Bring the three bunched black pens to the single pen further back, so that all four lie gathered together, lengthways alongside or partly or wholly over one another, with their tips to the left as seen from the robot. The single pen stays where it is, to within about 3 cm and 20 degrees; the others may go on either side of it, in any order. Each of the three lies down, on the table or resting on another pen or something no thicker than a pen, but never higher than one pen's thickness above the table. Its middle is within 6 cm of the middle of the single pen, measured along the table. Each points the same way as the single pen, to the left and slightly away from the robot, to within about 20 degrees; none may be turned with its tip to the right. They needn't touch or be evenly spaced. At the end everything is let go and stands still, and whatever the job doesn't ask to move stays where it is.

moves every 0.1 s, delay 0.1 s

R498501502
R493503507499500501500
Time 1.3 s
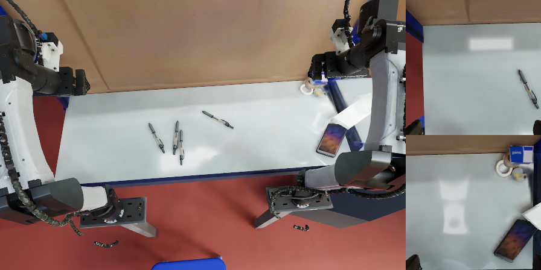C562 R592636373499589546600498506093 L416633357499588548600500504093

R486507514497501502500
R475511523496502502500
R464514530495503502500
R454515535496505502500
R444517538497506502500
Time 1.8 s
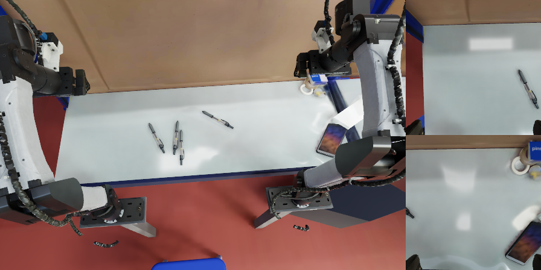C562 R582642379496592538600501508093 L416633357499588548600500504093

R433521536498508501500
R422526532499509500500
R411531525500511499500
R404534516501512499500
R399538505503512498500
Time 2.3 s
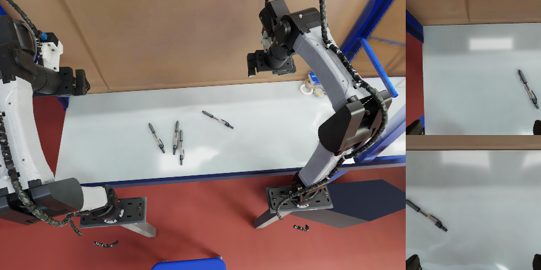C562 R549655388497596529600500509093 L416633357499588548600500504093

R397540493505513498500
R399542480507512499500
R403542470508512500500
R411541461510512500500
R420539457511512501500
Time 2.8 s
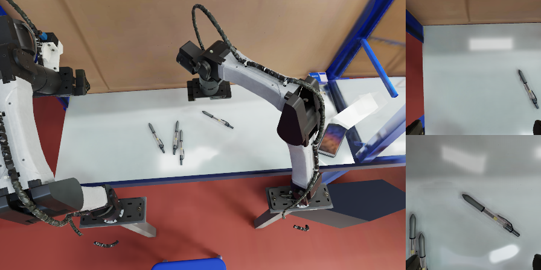C562 R506676377503596529600495506093 L416633357499588548600500504093

R431537455511511502500
R444533457511510503500
R457526464510509503500
R469519474510508503500
R481510486508507503500
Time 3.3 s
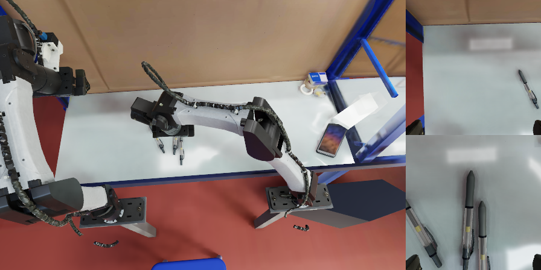C562 R480692355504593536600495502093 L416633357499588548600500504093

R491504498507506502500
R497499505505505501500
R500499508505504499500
R500500507504502499500
R501501506504502498500
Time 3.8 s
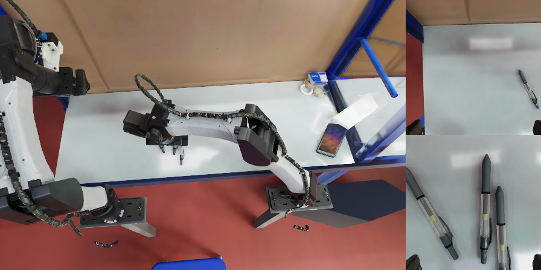C562 R476693351502592540600499498093 L416633357499588548600500504093

R502502505503502498500
R501502505503501498500
R502501503
R502499502
hold
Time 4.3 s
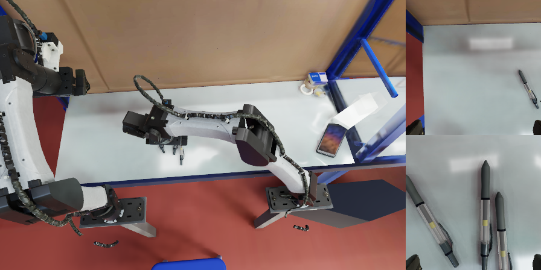C562 R476694352503590543600498497093 L416633357499588548600500504093

hold
hold
hold
R504510508499501500460
R507519514499501500460
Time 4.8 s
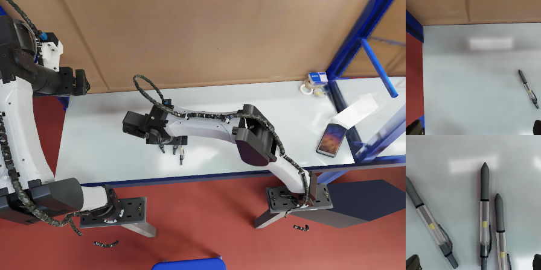C562 R476694353504590543600498497084 L416633357499588548600500504093

R508521514499501500460
R507525512499500500465
R501523507499499501474
R499523505500498501491
R499522503
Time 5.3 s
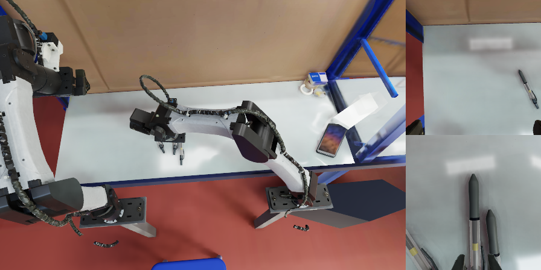C562 R479700358505590543600497493020 L416633357499588548600500504093

R500521502
R501519503
R501517503
R501517503
R502517503
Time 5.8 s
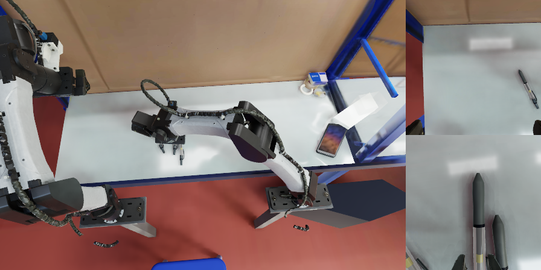C562 R478704359504590543600498494020 L416633357499588548600500504093

R503518502
R504516501
R503512501
R503510500
R503509500
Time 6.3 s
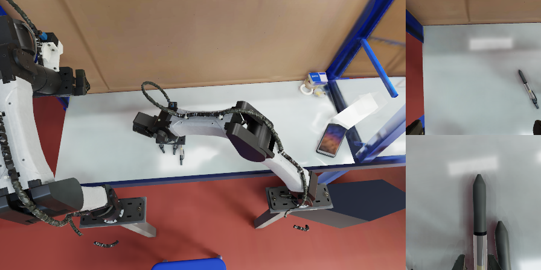C562 R478707359504590544600498494020 L416633357499588548600500504093

R503509499
R503509499
R503508499
R502505499
R501503499
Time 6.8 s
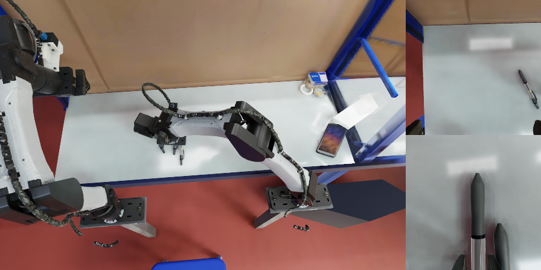C562 R479709360505590543600497495020 L416633357499588548600500504093

hold
hold
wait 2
R499501499499501501481
R499501499499501501481
R500501499499501500491
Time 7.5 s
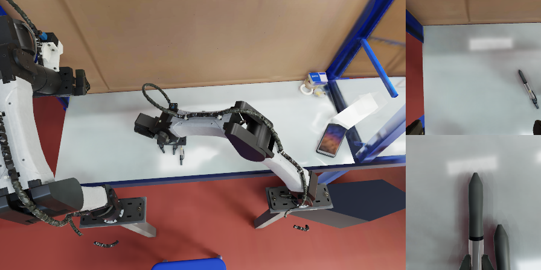C562 R479709360504590543600497495010 L416633357499588548600500504093

R500500499499501500491
R500501499499500500491
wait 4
R500486499
R500471499
R499460500
R499453501
R507456504502495501491
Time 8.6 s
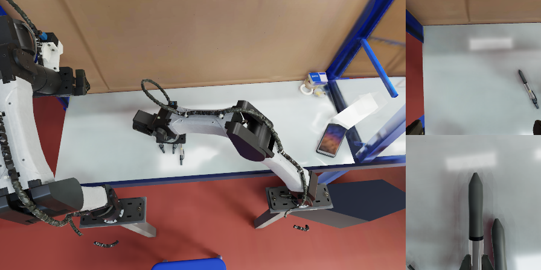C562 R478705359505591541600497495010 L416633357499588548600500504093

R516460507502489501491
R526464511503482501491
R528466515504477503491
R523470517505473506491
R517475518505470507491
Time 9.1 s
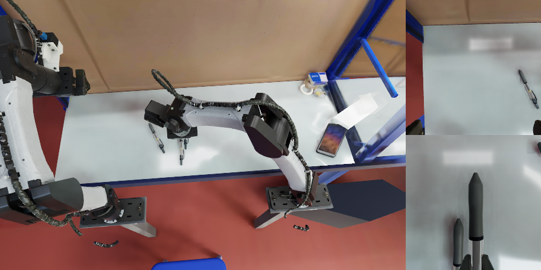C562 R490700361504593538599492509010 L416633357499588548600500504093

R513479517505468508491
R510480517505467508491
R510481516506467508491
R509480516506466508491
R510482516506466508491
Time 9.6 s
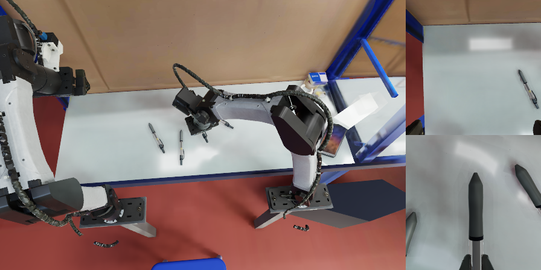C562 R503700366490594533591495541010 L416633357499588548600500504093

R511483516507466508491
R510485515507468508491
R507485512507472508491
R502484511507475508491
R498483509507480507491
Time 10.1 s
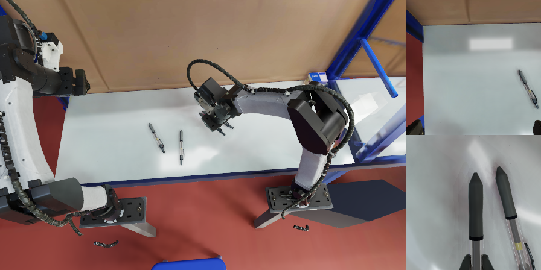C562 R513702371478594525574499568010 L416633357499588548600500504093

R497483508507483507491
R497483507507487507491
R498484507507489506491
R498484507507490506491
R498484508507491506491
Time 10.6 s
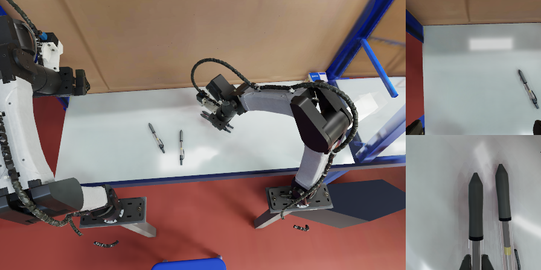C562 R516704373473594521562500578010 L416633357499588548600500504093

R499485508507491506491
R497484507507493506491
R494482506507494506491
R492481505507496505491
R492480505507497505491
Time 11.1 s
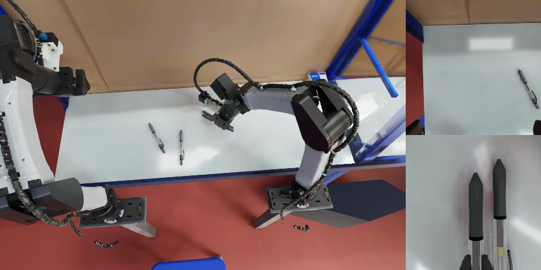C562 R517705374471594519557501582010 L416633357499588548600500504093

R492481505507498505491
R492481505507498505491
R494483505506498505491
R496490504504499503491
R498498501
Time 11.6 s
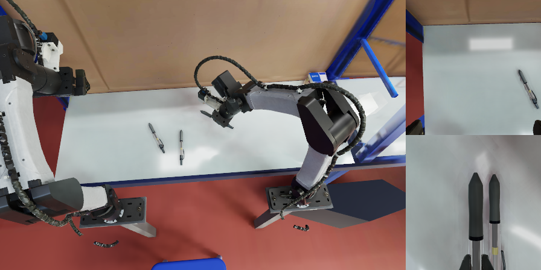C562 R516700375466591524556499583010 L416633357499588548600500504093

R500502499
R501502499
hold
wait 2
R499508499
R498514499
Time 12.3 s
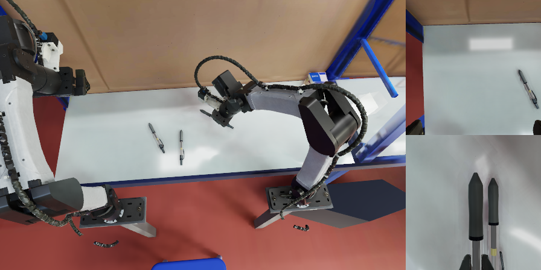C562 R516700376466591525556498583010 L416633357499588548600500504093

R497518499
R496519499
R496517499
R497516499
R498516499
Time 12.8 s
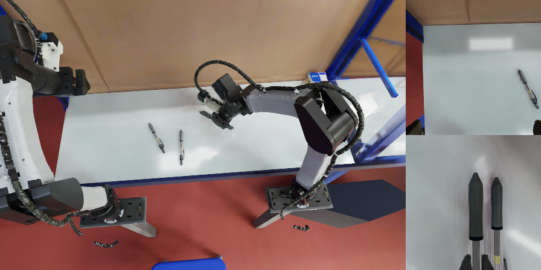C562 R515703375465590525555498583010 L416633357499588548600500504093

R498517499
R499519498
R499517499
R499514499
R499511499
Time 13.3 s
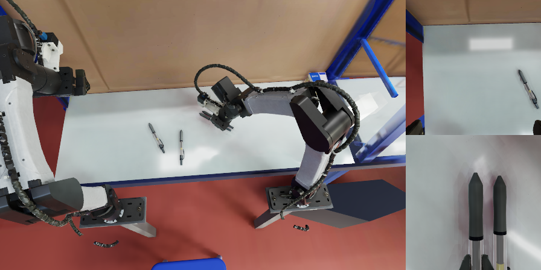C562 R515706376465590525555498583010 L416633357499588548600500504093

R499509498
R499510498
R500510497
R500509497
R501505499
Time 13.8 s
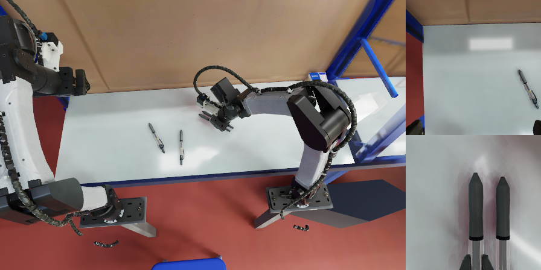C562 R514708375465590525555498584010 L416633357499588548600500504093

hold
hold
hold
R500500501500500500514
R500500501500500500510
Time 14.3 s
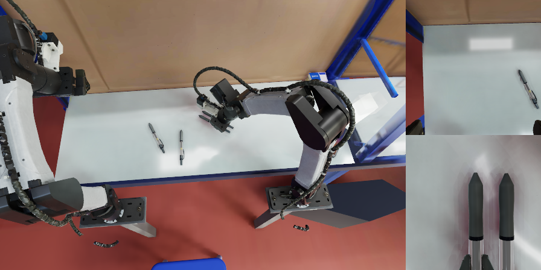C562 R514709375466591524555499583010 L416633357499588548600500504093

R501500501500500500508
hold
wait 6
R499485500
R499471500
R499460500
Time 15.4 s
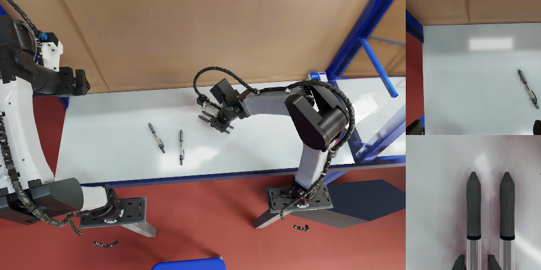C562 R515709375466591523555499583020 L416633357499588548600500504093

R498450502
R494453496502505501500
R491462488501510500500
R485475478500517499500
R480482473499522500500
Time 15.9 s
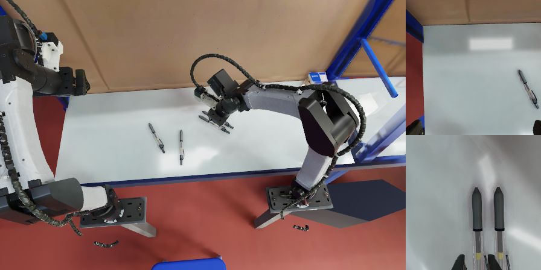C562 R512697374467591525558499581020 L416633357499588548600500504093

R479484475500527501518
R479483480502530501518
R480484484503532501510
R481488486503533501500
R484495485502533500500
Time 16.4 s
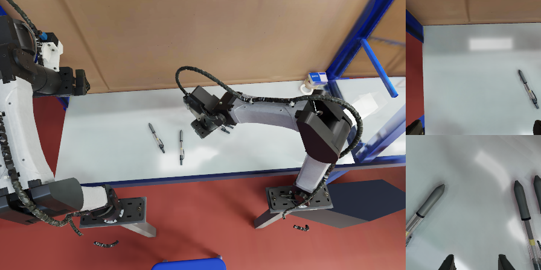C562 R501694361474591532577499564037 L416633357499588548600500504093

R487500484501533499500
R487500483501533498500
R486498483502533499500
R493496490502525499500
R498496491503523498500
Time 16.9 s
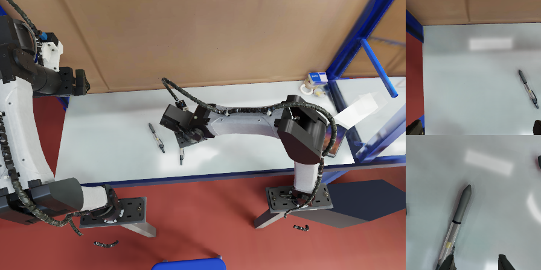C562 R491695352485591538593500536037 L416633357499588548600500504093

R499496492503520497500
R496496493503519497500
R496497490503516497500
R502497495502512497500
R504496497503510497500
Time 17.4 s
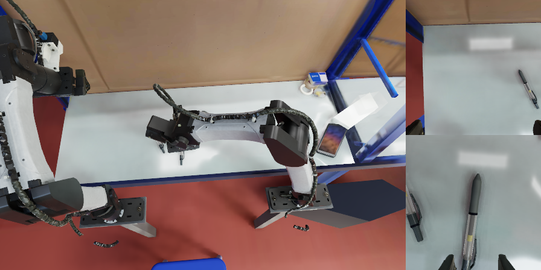C562 R486695347493592540599500516037 L416633357499588548600500504093

R504496498503508497500
R501496497503508497500
R499496496503507497500
R499496496503507497500
R501496497503506497500
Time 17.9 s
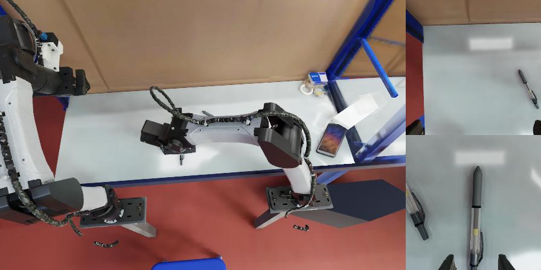C562 R485695345496592540600501508037 L416633357499588548600500504093

R503496499504505496500
R505496501504503496500
R506495502504502497500
R506495502503502497500
R506495502503501497500
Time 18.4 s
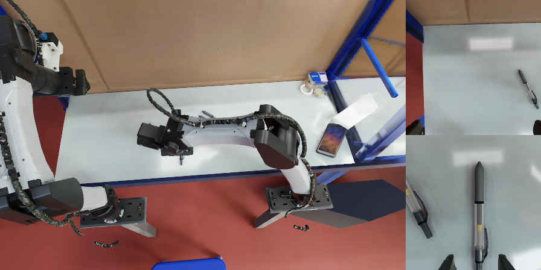C562 R484696343498592540600500504037 L416633357499588548600500504093

R506495502503501497500
R504495502503501497500
R502496502
R500497501
hold
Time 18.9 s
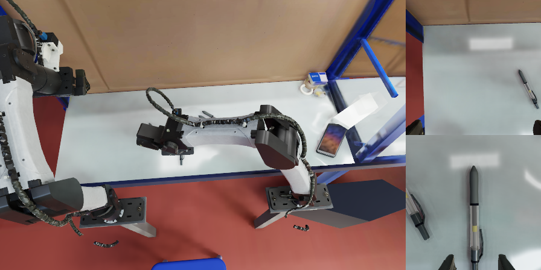C562 R485694344500591542600498503037 L416633357499588548600500504093

R501502500
R500502500
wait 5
R499511507
R498520514
R499520514
R501524513
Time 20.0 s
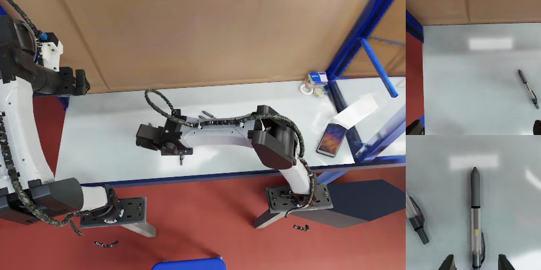C562 R484697345501590543600497503037 L416633357499588548600500504093

R502523510500498500500
R501523507
R501522506
R500517506
R501515506
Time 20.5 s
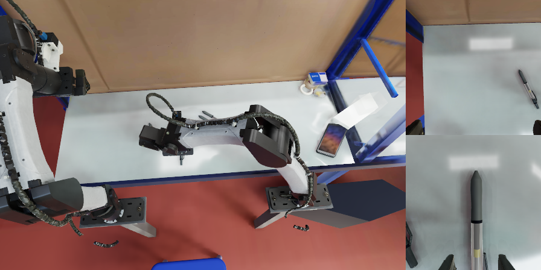C562 R484704348501590543600497504037 L416633357499588548600500504093

R502513506
R503514506
R504515506
R504515505
R505512504
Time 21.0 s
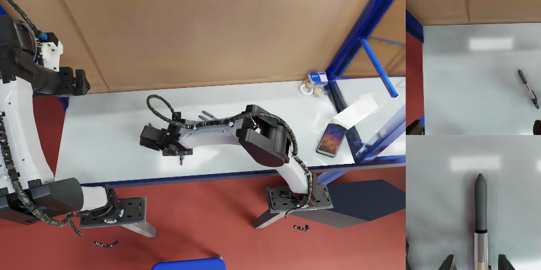C562 R483707349500590544600498504037 L416633357499588548600500504093

R504509503
R504507503
R504507502
R505507502
R505507502
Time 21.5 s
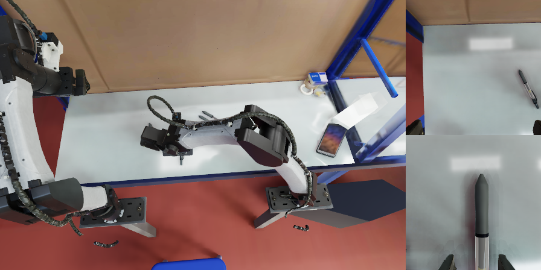C562 R483708349500590544600498504037 L416633357499588548600500504093

R504506502
R502503501
hold
R500502499
R500501499499500500463
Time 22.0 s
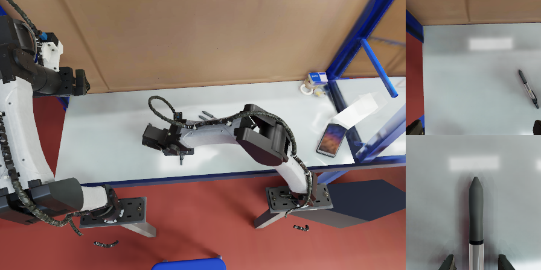C562 R484709350501590544600497504037 L416633357499588548600500504093

R500501499499500500463
R502501498499500500484
R502501498499500500491
R502502498499500500491
R501501498499500500491
R502501498
R502501498
R501501498
R502501498
R501501498
R502501498
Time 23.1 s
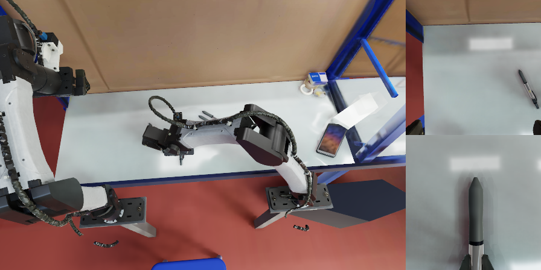C562 R484709350500590544600498504010 L416633357499588548600500504093

R501501498
R502501499
R501501499
R501501499
R501501499
R502501499
hold
R501486499
R501472500
R500461500
R499450500
R498447507502495503491
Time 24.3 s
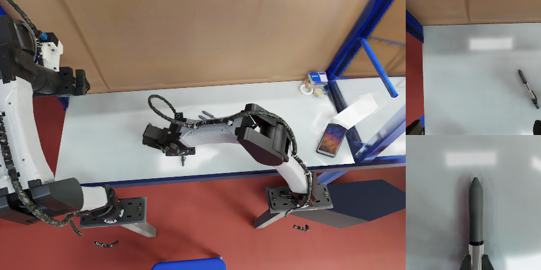C562 R487708349504592540600494504010 L416633357499588548600500504093

R500447513504489506491
R507455520505483507491
R513465523505478506491
R511474524505475506491
R504478524505473507491
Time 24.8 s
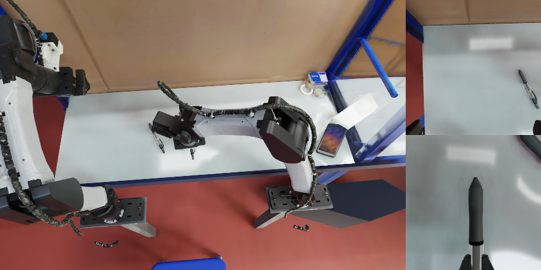C562 R495699352500593537598493519010 L416633357499588548600500504093

R499479523506472508491
R497478523507471509491
R496478523507471510491
R496478524507471510491
R496479524507471510491
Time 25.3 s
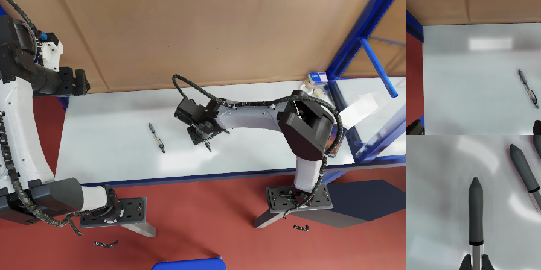C562 R504701358489595531588495547010 L416633357499588548600500504093

R497480524508470510491
R496482523508472510491
R494481522508475509491
R491480520509479509491
R488479517509483509491
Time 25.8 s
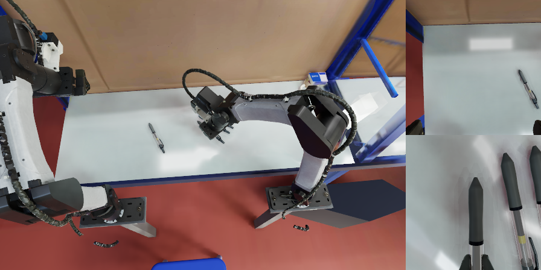C562 R510704364479595523571499570010 L416633357499588548600500504093

R489480515509486509491
R489480516509489509491
R490480517509490508491
R490480518509491508491
R490480518509492508491
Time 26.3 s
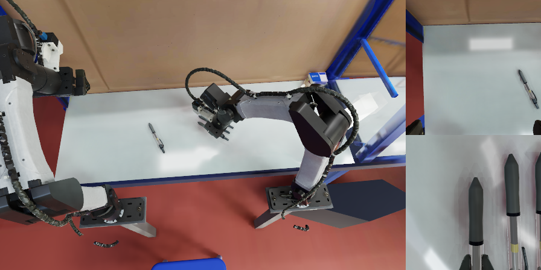C562 R512705366474595519561501580010 L416633357499588548600500504093

R490481516508493507491
R488480514508495507491
R486479513508497507491
R486479513508498507491
R487480513508499506491
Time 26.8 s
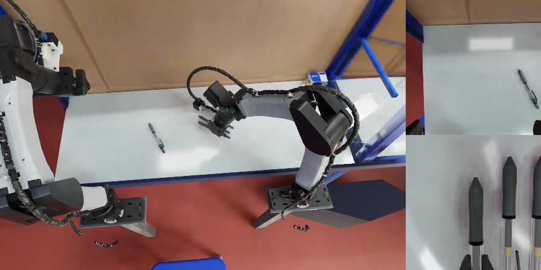C562 R513705367471594518556501583010 L416633357499588548600500504093

R487480513508499506491
R488481512507499506491
R490483511506500505491
R492488508505500503491
R495493506503500502491
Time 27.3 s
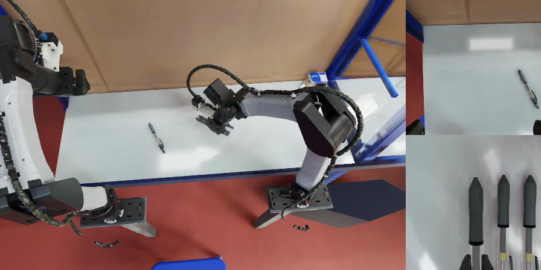C562 R511702369467592522555500584010 L416633357499588548600500504093

R498497503
R500499502
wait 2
R501506501
R502512501
R502516500
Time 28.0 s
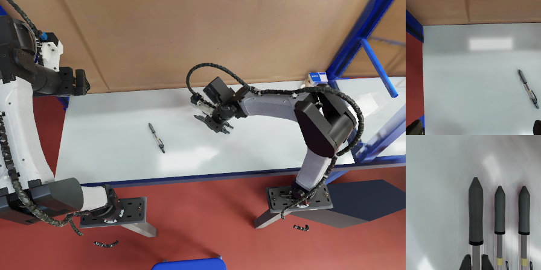C562 R509700370465590524555499584010 L416633357499588548600500504093

R504521498
R507523496497501497491
R508526495497501496491
R508528495496501496491
R509531494496501495491
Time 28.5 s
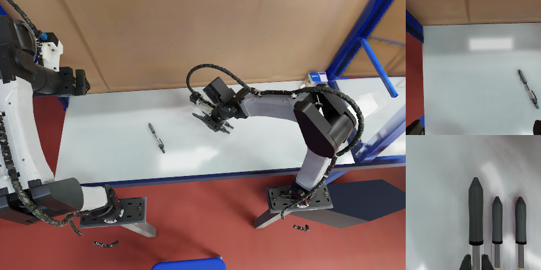C562 R508700372462588527555498584010 L416633357499588548600500504093

R510532493495501495491
R510529493496501495491
R509525493496501496491
R509523494496501496491
R509522493496501496491
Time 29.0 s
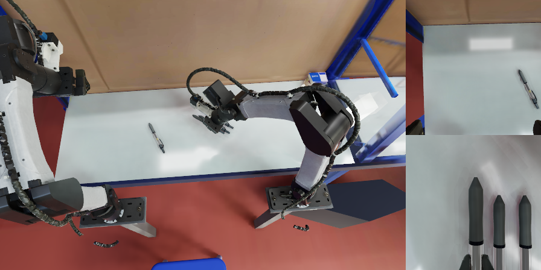C562 R508703372462588527555498584010 L416633357499588548600500504093

R509523493495500495491
R510523492495500495491
R509520493496500496491
R507512495497500497491
R502503499
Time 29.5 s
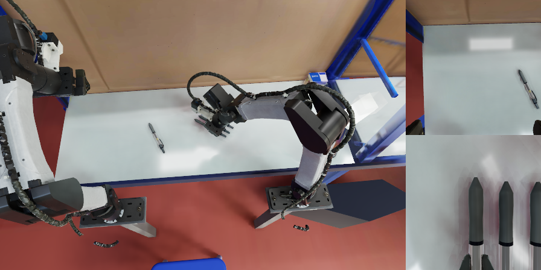C562 R510709370465591524555499584010 L416633357499588548600500504093

hold
R499499501
R499499501500500500514
R499499501500500500510
R499499501500500500508
R499498501
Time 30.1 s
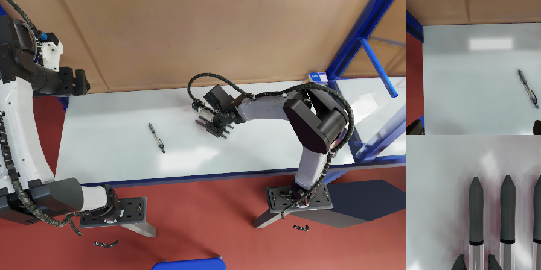C562 R511709370466591523555499584020 L416633357499588548600500504093

R499498501
R499498501
hold
hold
hold
hold
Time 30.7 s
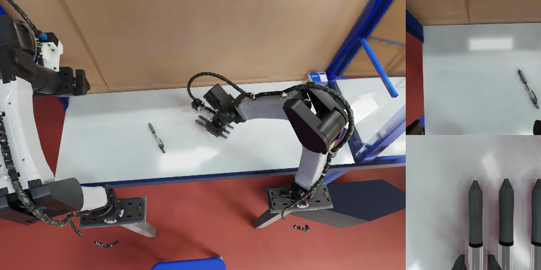C562 R510709370466591524555499584020 L416633357499588548600500504093

R500486500
R500471500
R499460501
R500454500
R494459495502503502500
R489469491501505501500
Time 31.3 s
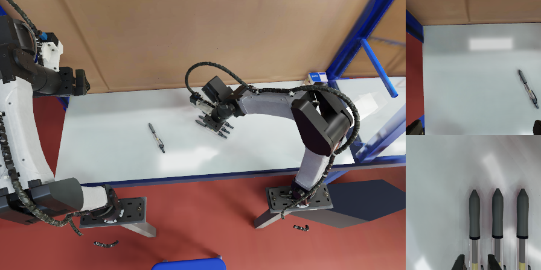C562 R509700371466591524555499584020 L416633357499588548600500504093

R479480486501508501500
R469486482501511501500
R463491483502514502518
R462497485502517502518
R464503488501519502510
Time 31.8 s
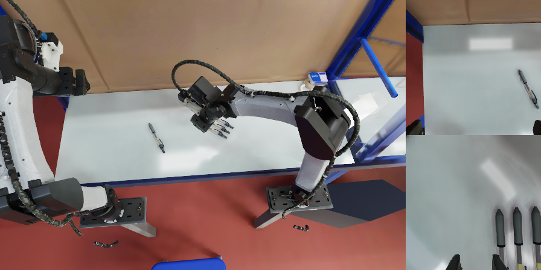C562 R498692366466590528560498580032 L416633357499588548600500504093

R465503489502520502500
R464501490502520502500
R464500489503520503500
R464501489503520503500
R468502489503520502500
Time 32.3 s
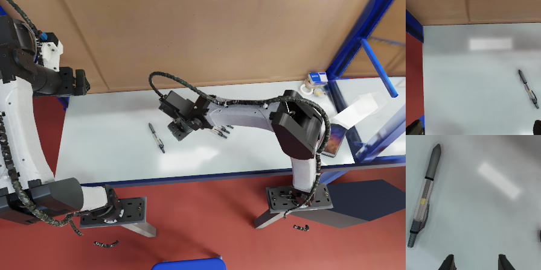C562 R481693360469588536574498568037 L416633357499588548600500504093

R479502493502516501500
R484502494502514501500
R488502495502512500500
R486502496503511500500
R486502493502509500500
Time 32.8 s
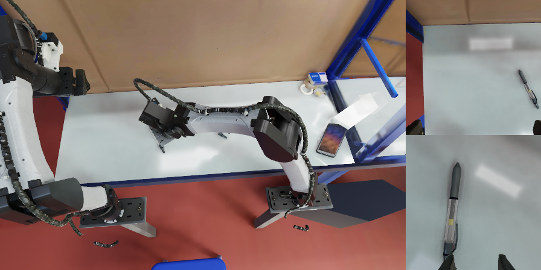C562 R471694357473587541583499556037 L416633357499588548600500504093

R493502494502507499500
R495502496502507499500
R496501498502506499500
R493502497502505500500
R493502495502504499500
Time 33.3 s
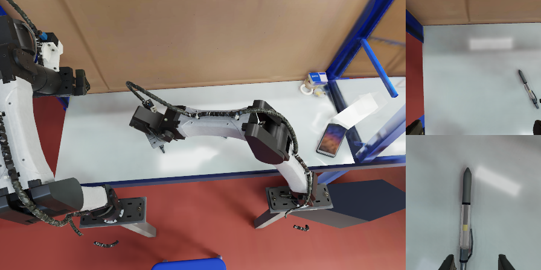C562 R466694355475587543586499551037 L416633357499588548600500504093

R493502495502504499500
R493502495502504499500
R497502496502504499500
R500502498502503499500
R502502498502503499500
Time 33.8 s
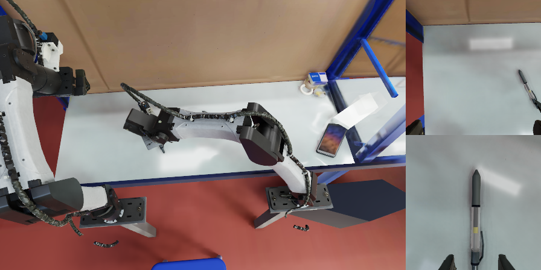C562 R463694354476587544587499549037 L416633357499588548600500504093

R501502499502502499500
R501502499502502499500
R500502499
R500501498
hold
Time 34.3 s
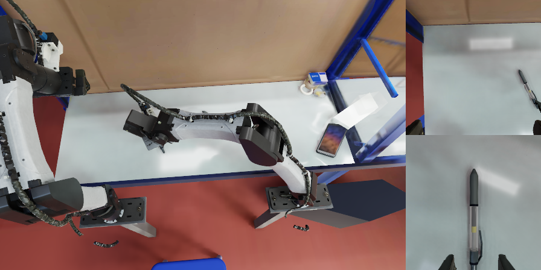C562 R464694354477586545588498548037 L416633357499588548600500504093

hold
hold
hold
hold
hold
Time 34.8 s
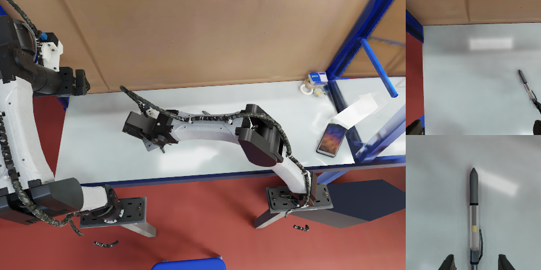C562 R464694353478586546588497547037 L416633357499588548600500504093

hold
R495509509
R490517516
R490518516
R493520515
R495517512
R493514510500499503500
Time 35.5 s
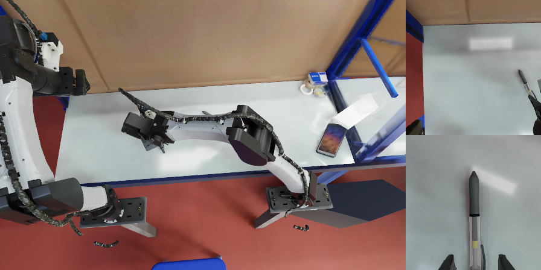C562 R462701357480586546589496546037 L416633357499588548600500504093

R493514508500499503500
R494513506
R496513505
R498513505
R498513505
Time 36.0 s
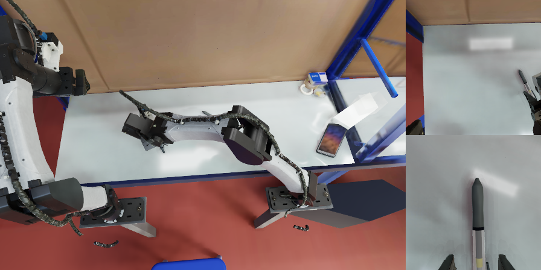C562 R460705359479586547589497546037 L416633357499588548600500504093

R499513505
R499514504
R500512503
R501510502
R502508502
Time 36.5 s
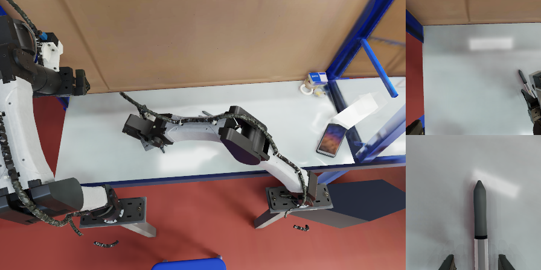C562 R459707360478585547589498546037 L416633357499588548600500504093

R502507502
R503507502
R503508502
R503507501
R501505499
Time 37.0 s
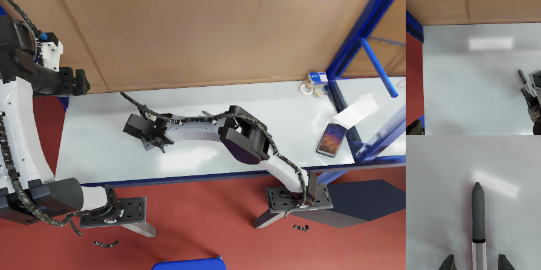C562 R459708360478585547589497546037 L416633357499588548600500504093

R499503498
R499501498
R500501498499499500463
R500501499500500500463
R500501499500500500484
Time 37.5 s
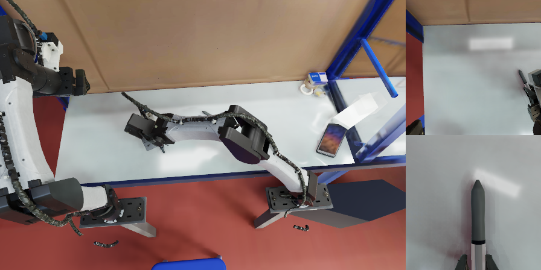C562 R459709360477586546588498547013 L416633357499588548600500504093

R500500500500500500491
R501500500500500500491
R500500500500500500491
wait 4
R501486499
R501471499
R501460500
R500450500
R506448504501498502491
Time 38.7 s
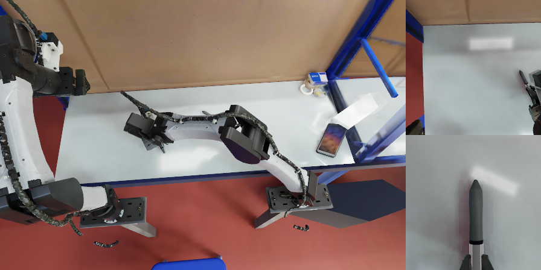C562 R460707360479587545588496547010 L416633357499588548600500504093

R515452508501497503491
R528458513501494503491
R536464518501493503491
R537470521502491504491
R532472521502489506491
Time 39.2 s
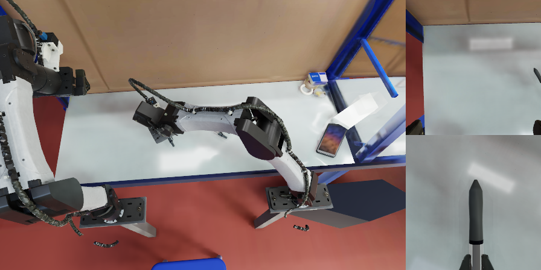C562 R471700363480588543586494551010 L416633357499588548600500504093

R528474519503487507491
R526474519503486508491
R525475519504485508491
R525475520504485508491
R525477520504485508491
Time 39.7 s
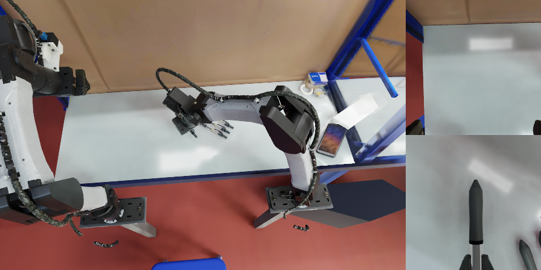C562 R489700371476589538579495561010 L416633357499588548600500504093

R525478519504485508491
R526480519504484507491
R526481518504484507491
R526482519504484507491
R524483517504485507491
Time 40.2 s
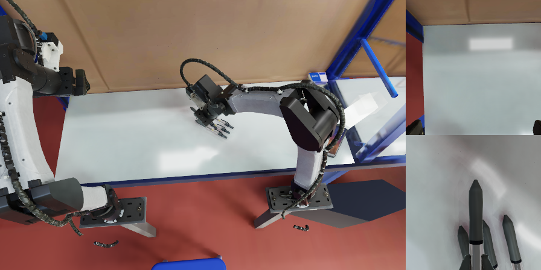C562 R505701378470589533571497570010 L416633357499588548600500504093

R513482512505487507491
R509482509505488506491
R508482509505489506491
R508483509504491506491
R510483510504493506491
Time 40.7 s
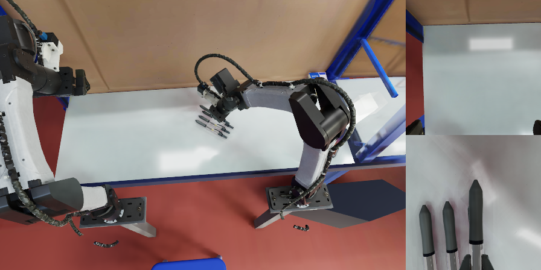C562 R515703383465589529562499578010 L416633357499588548600500504093

R504482507504494506491
R500482505504494506491
R499482505504495506491
R500482506504496505491
R502483506504496505491
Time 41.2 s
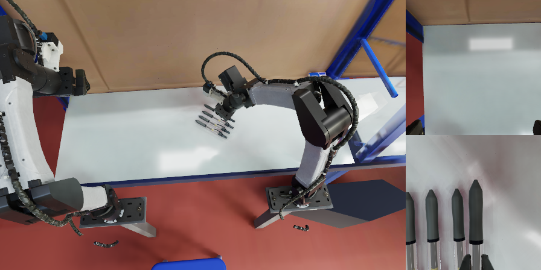C562 R519703385463589527559500581010 L416633357499588548600500504093

R502484506504496505491
R503485506504496505491
R500483505504497505491
R497482504504498505491
R494481503504498505491
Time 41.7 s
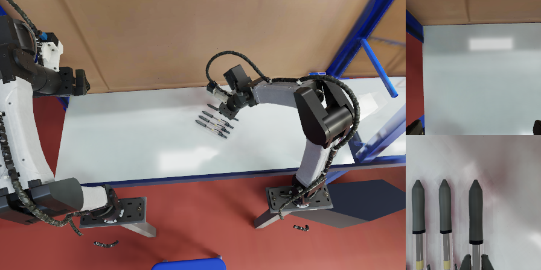C562 R522704386462589527557499582010 L416633357499588548600500504093

R494481503504498505491
R494481503504498505491
R494481503504498505491
R495484503503499504491
R497490502502500503491
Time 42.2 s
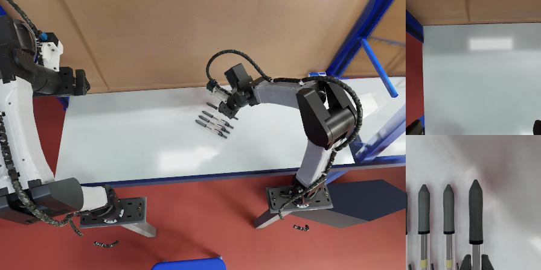C562 R521701386460587528556499583010 L416633357499588548600500504093

R499497501
hold
hold
hold
R500508499500500500491
R500514498
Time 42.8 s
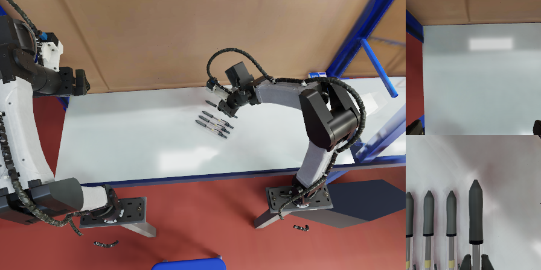C562 R520700387458586529556499583010 L416633357499588548600500504093

R500518498499499499491
R500519498
R499516499
R500520498
R501522497498499498491
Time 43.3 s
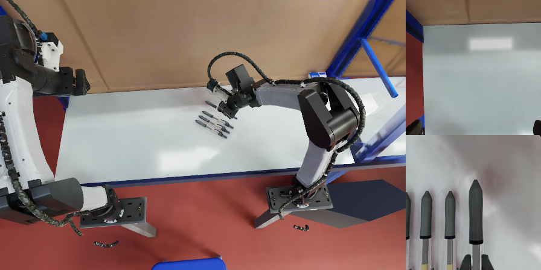C562 R520702387457585531556498583010 L416633357499588548600500504093

R501523497498499498491
R501523497498499498491
R500521498498499498491
R500518498498499498491
R500516498498499498491
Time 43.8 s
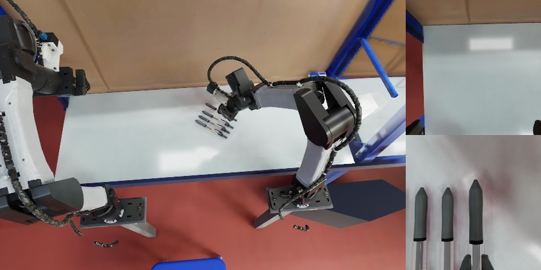C562 R520705387457585531555498583010 L416633357499588548600500504093

R501515497497499498491
R501515496497499498491
R501515496497499498491
R502515496497499497491
R502513496497499498491
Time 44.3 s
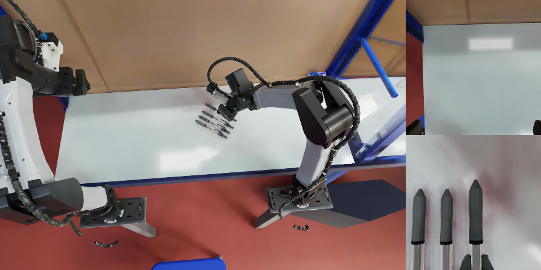C562 R520706387456585530555498583010 L416633357499588548600500503093

R501508497
R500503498
hold
R500500500500500500514
R500500500500500500510
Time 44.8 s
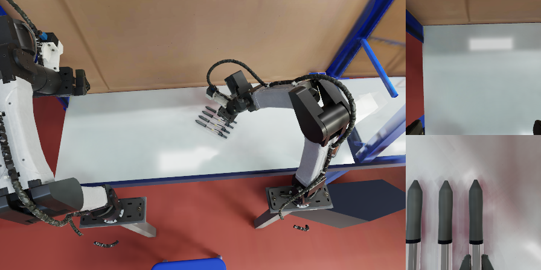C562 R520709386458586529555499584010 L416633357499588548600500503093

R500500500500500500508
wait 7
R500486500
R500471500
R500460500
R498448503
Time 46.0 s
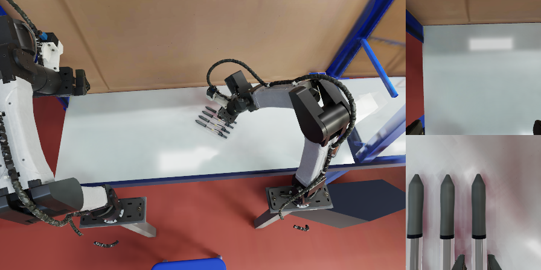C562 R521708385459587526554500584020 L416633357499588548600500503093

R501445500503500502500
R507451493
R516460484
R522464479
R526466476500500500540
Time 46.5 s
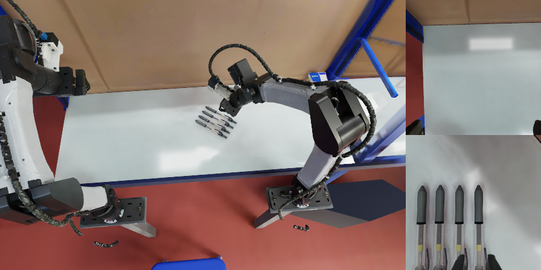C562 R522693384457586528554499584020 L416633357499588548600500503093

R529471472499500499540
R528474471499500499540
R527474471499500499534
R523475474499500499525
R520476478499500499509
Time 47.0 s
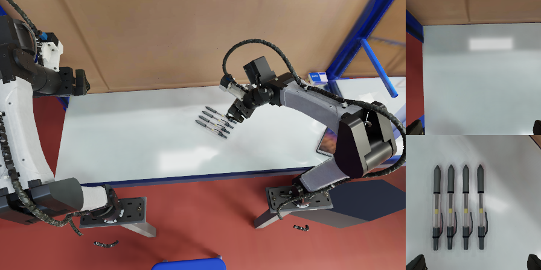C562 R532682376457585530555498584088 L416633357499588548600500503093

R514485484
R509491489
R505494493
R504494495
R503493496
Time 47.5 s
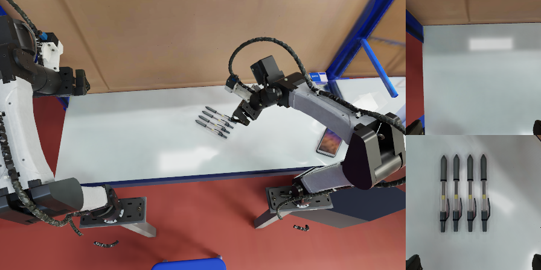C562 R535679372458586528555499584092 L416633357499588548600500503093

R502493497
R502493498
R501494499
R501496500
R500498501
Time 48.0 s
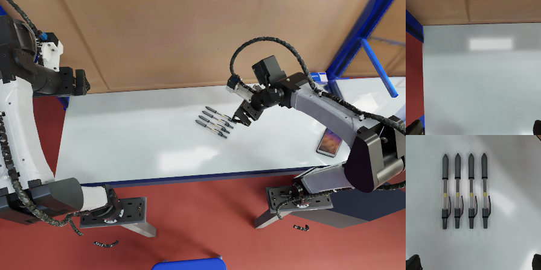C562 R536678371458586528555499584092 L416633357499588548600500503093

R499498501
R499498502
R499498501
R499498501
R499498501
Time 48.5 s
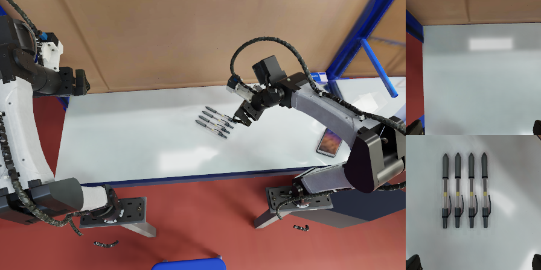C562 R536678370458586528555499584092 L416633357499588548600500503093

R499498501
R499498501
R499498501
R499498501
hold
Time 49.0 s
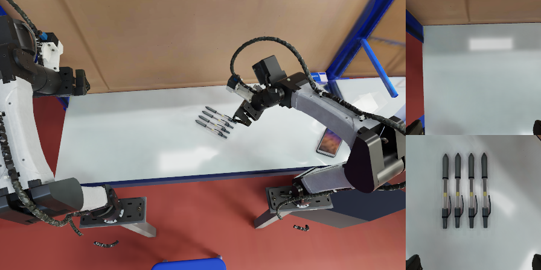C562 R536678371458586529555499584092 L416633357499588548600500503093

hold
hold
hold
hold
hold
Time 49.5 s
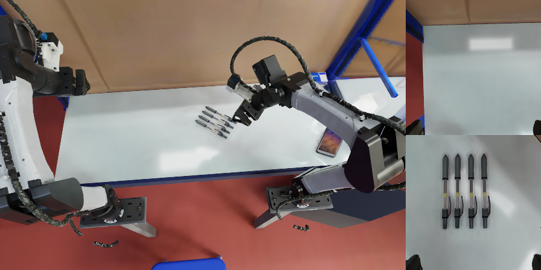C562 R536678371458586529555499584092 L416633357499588548600500503093

done
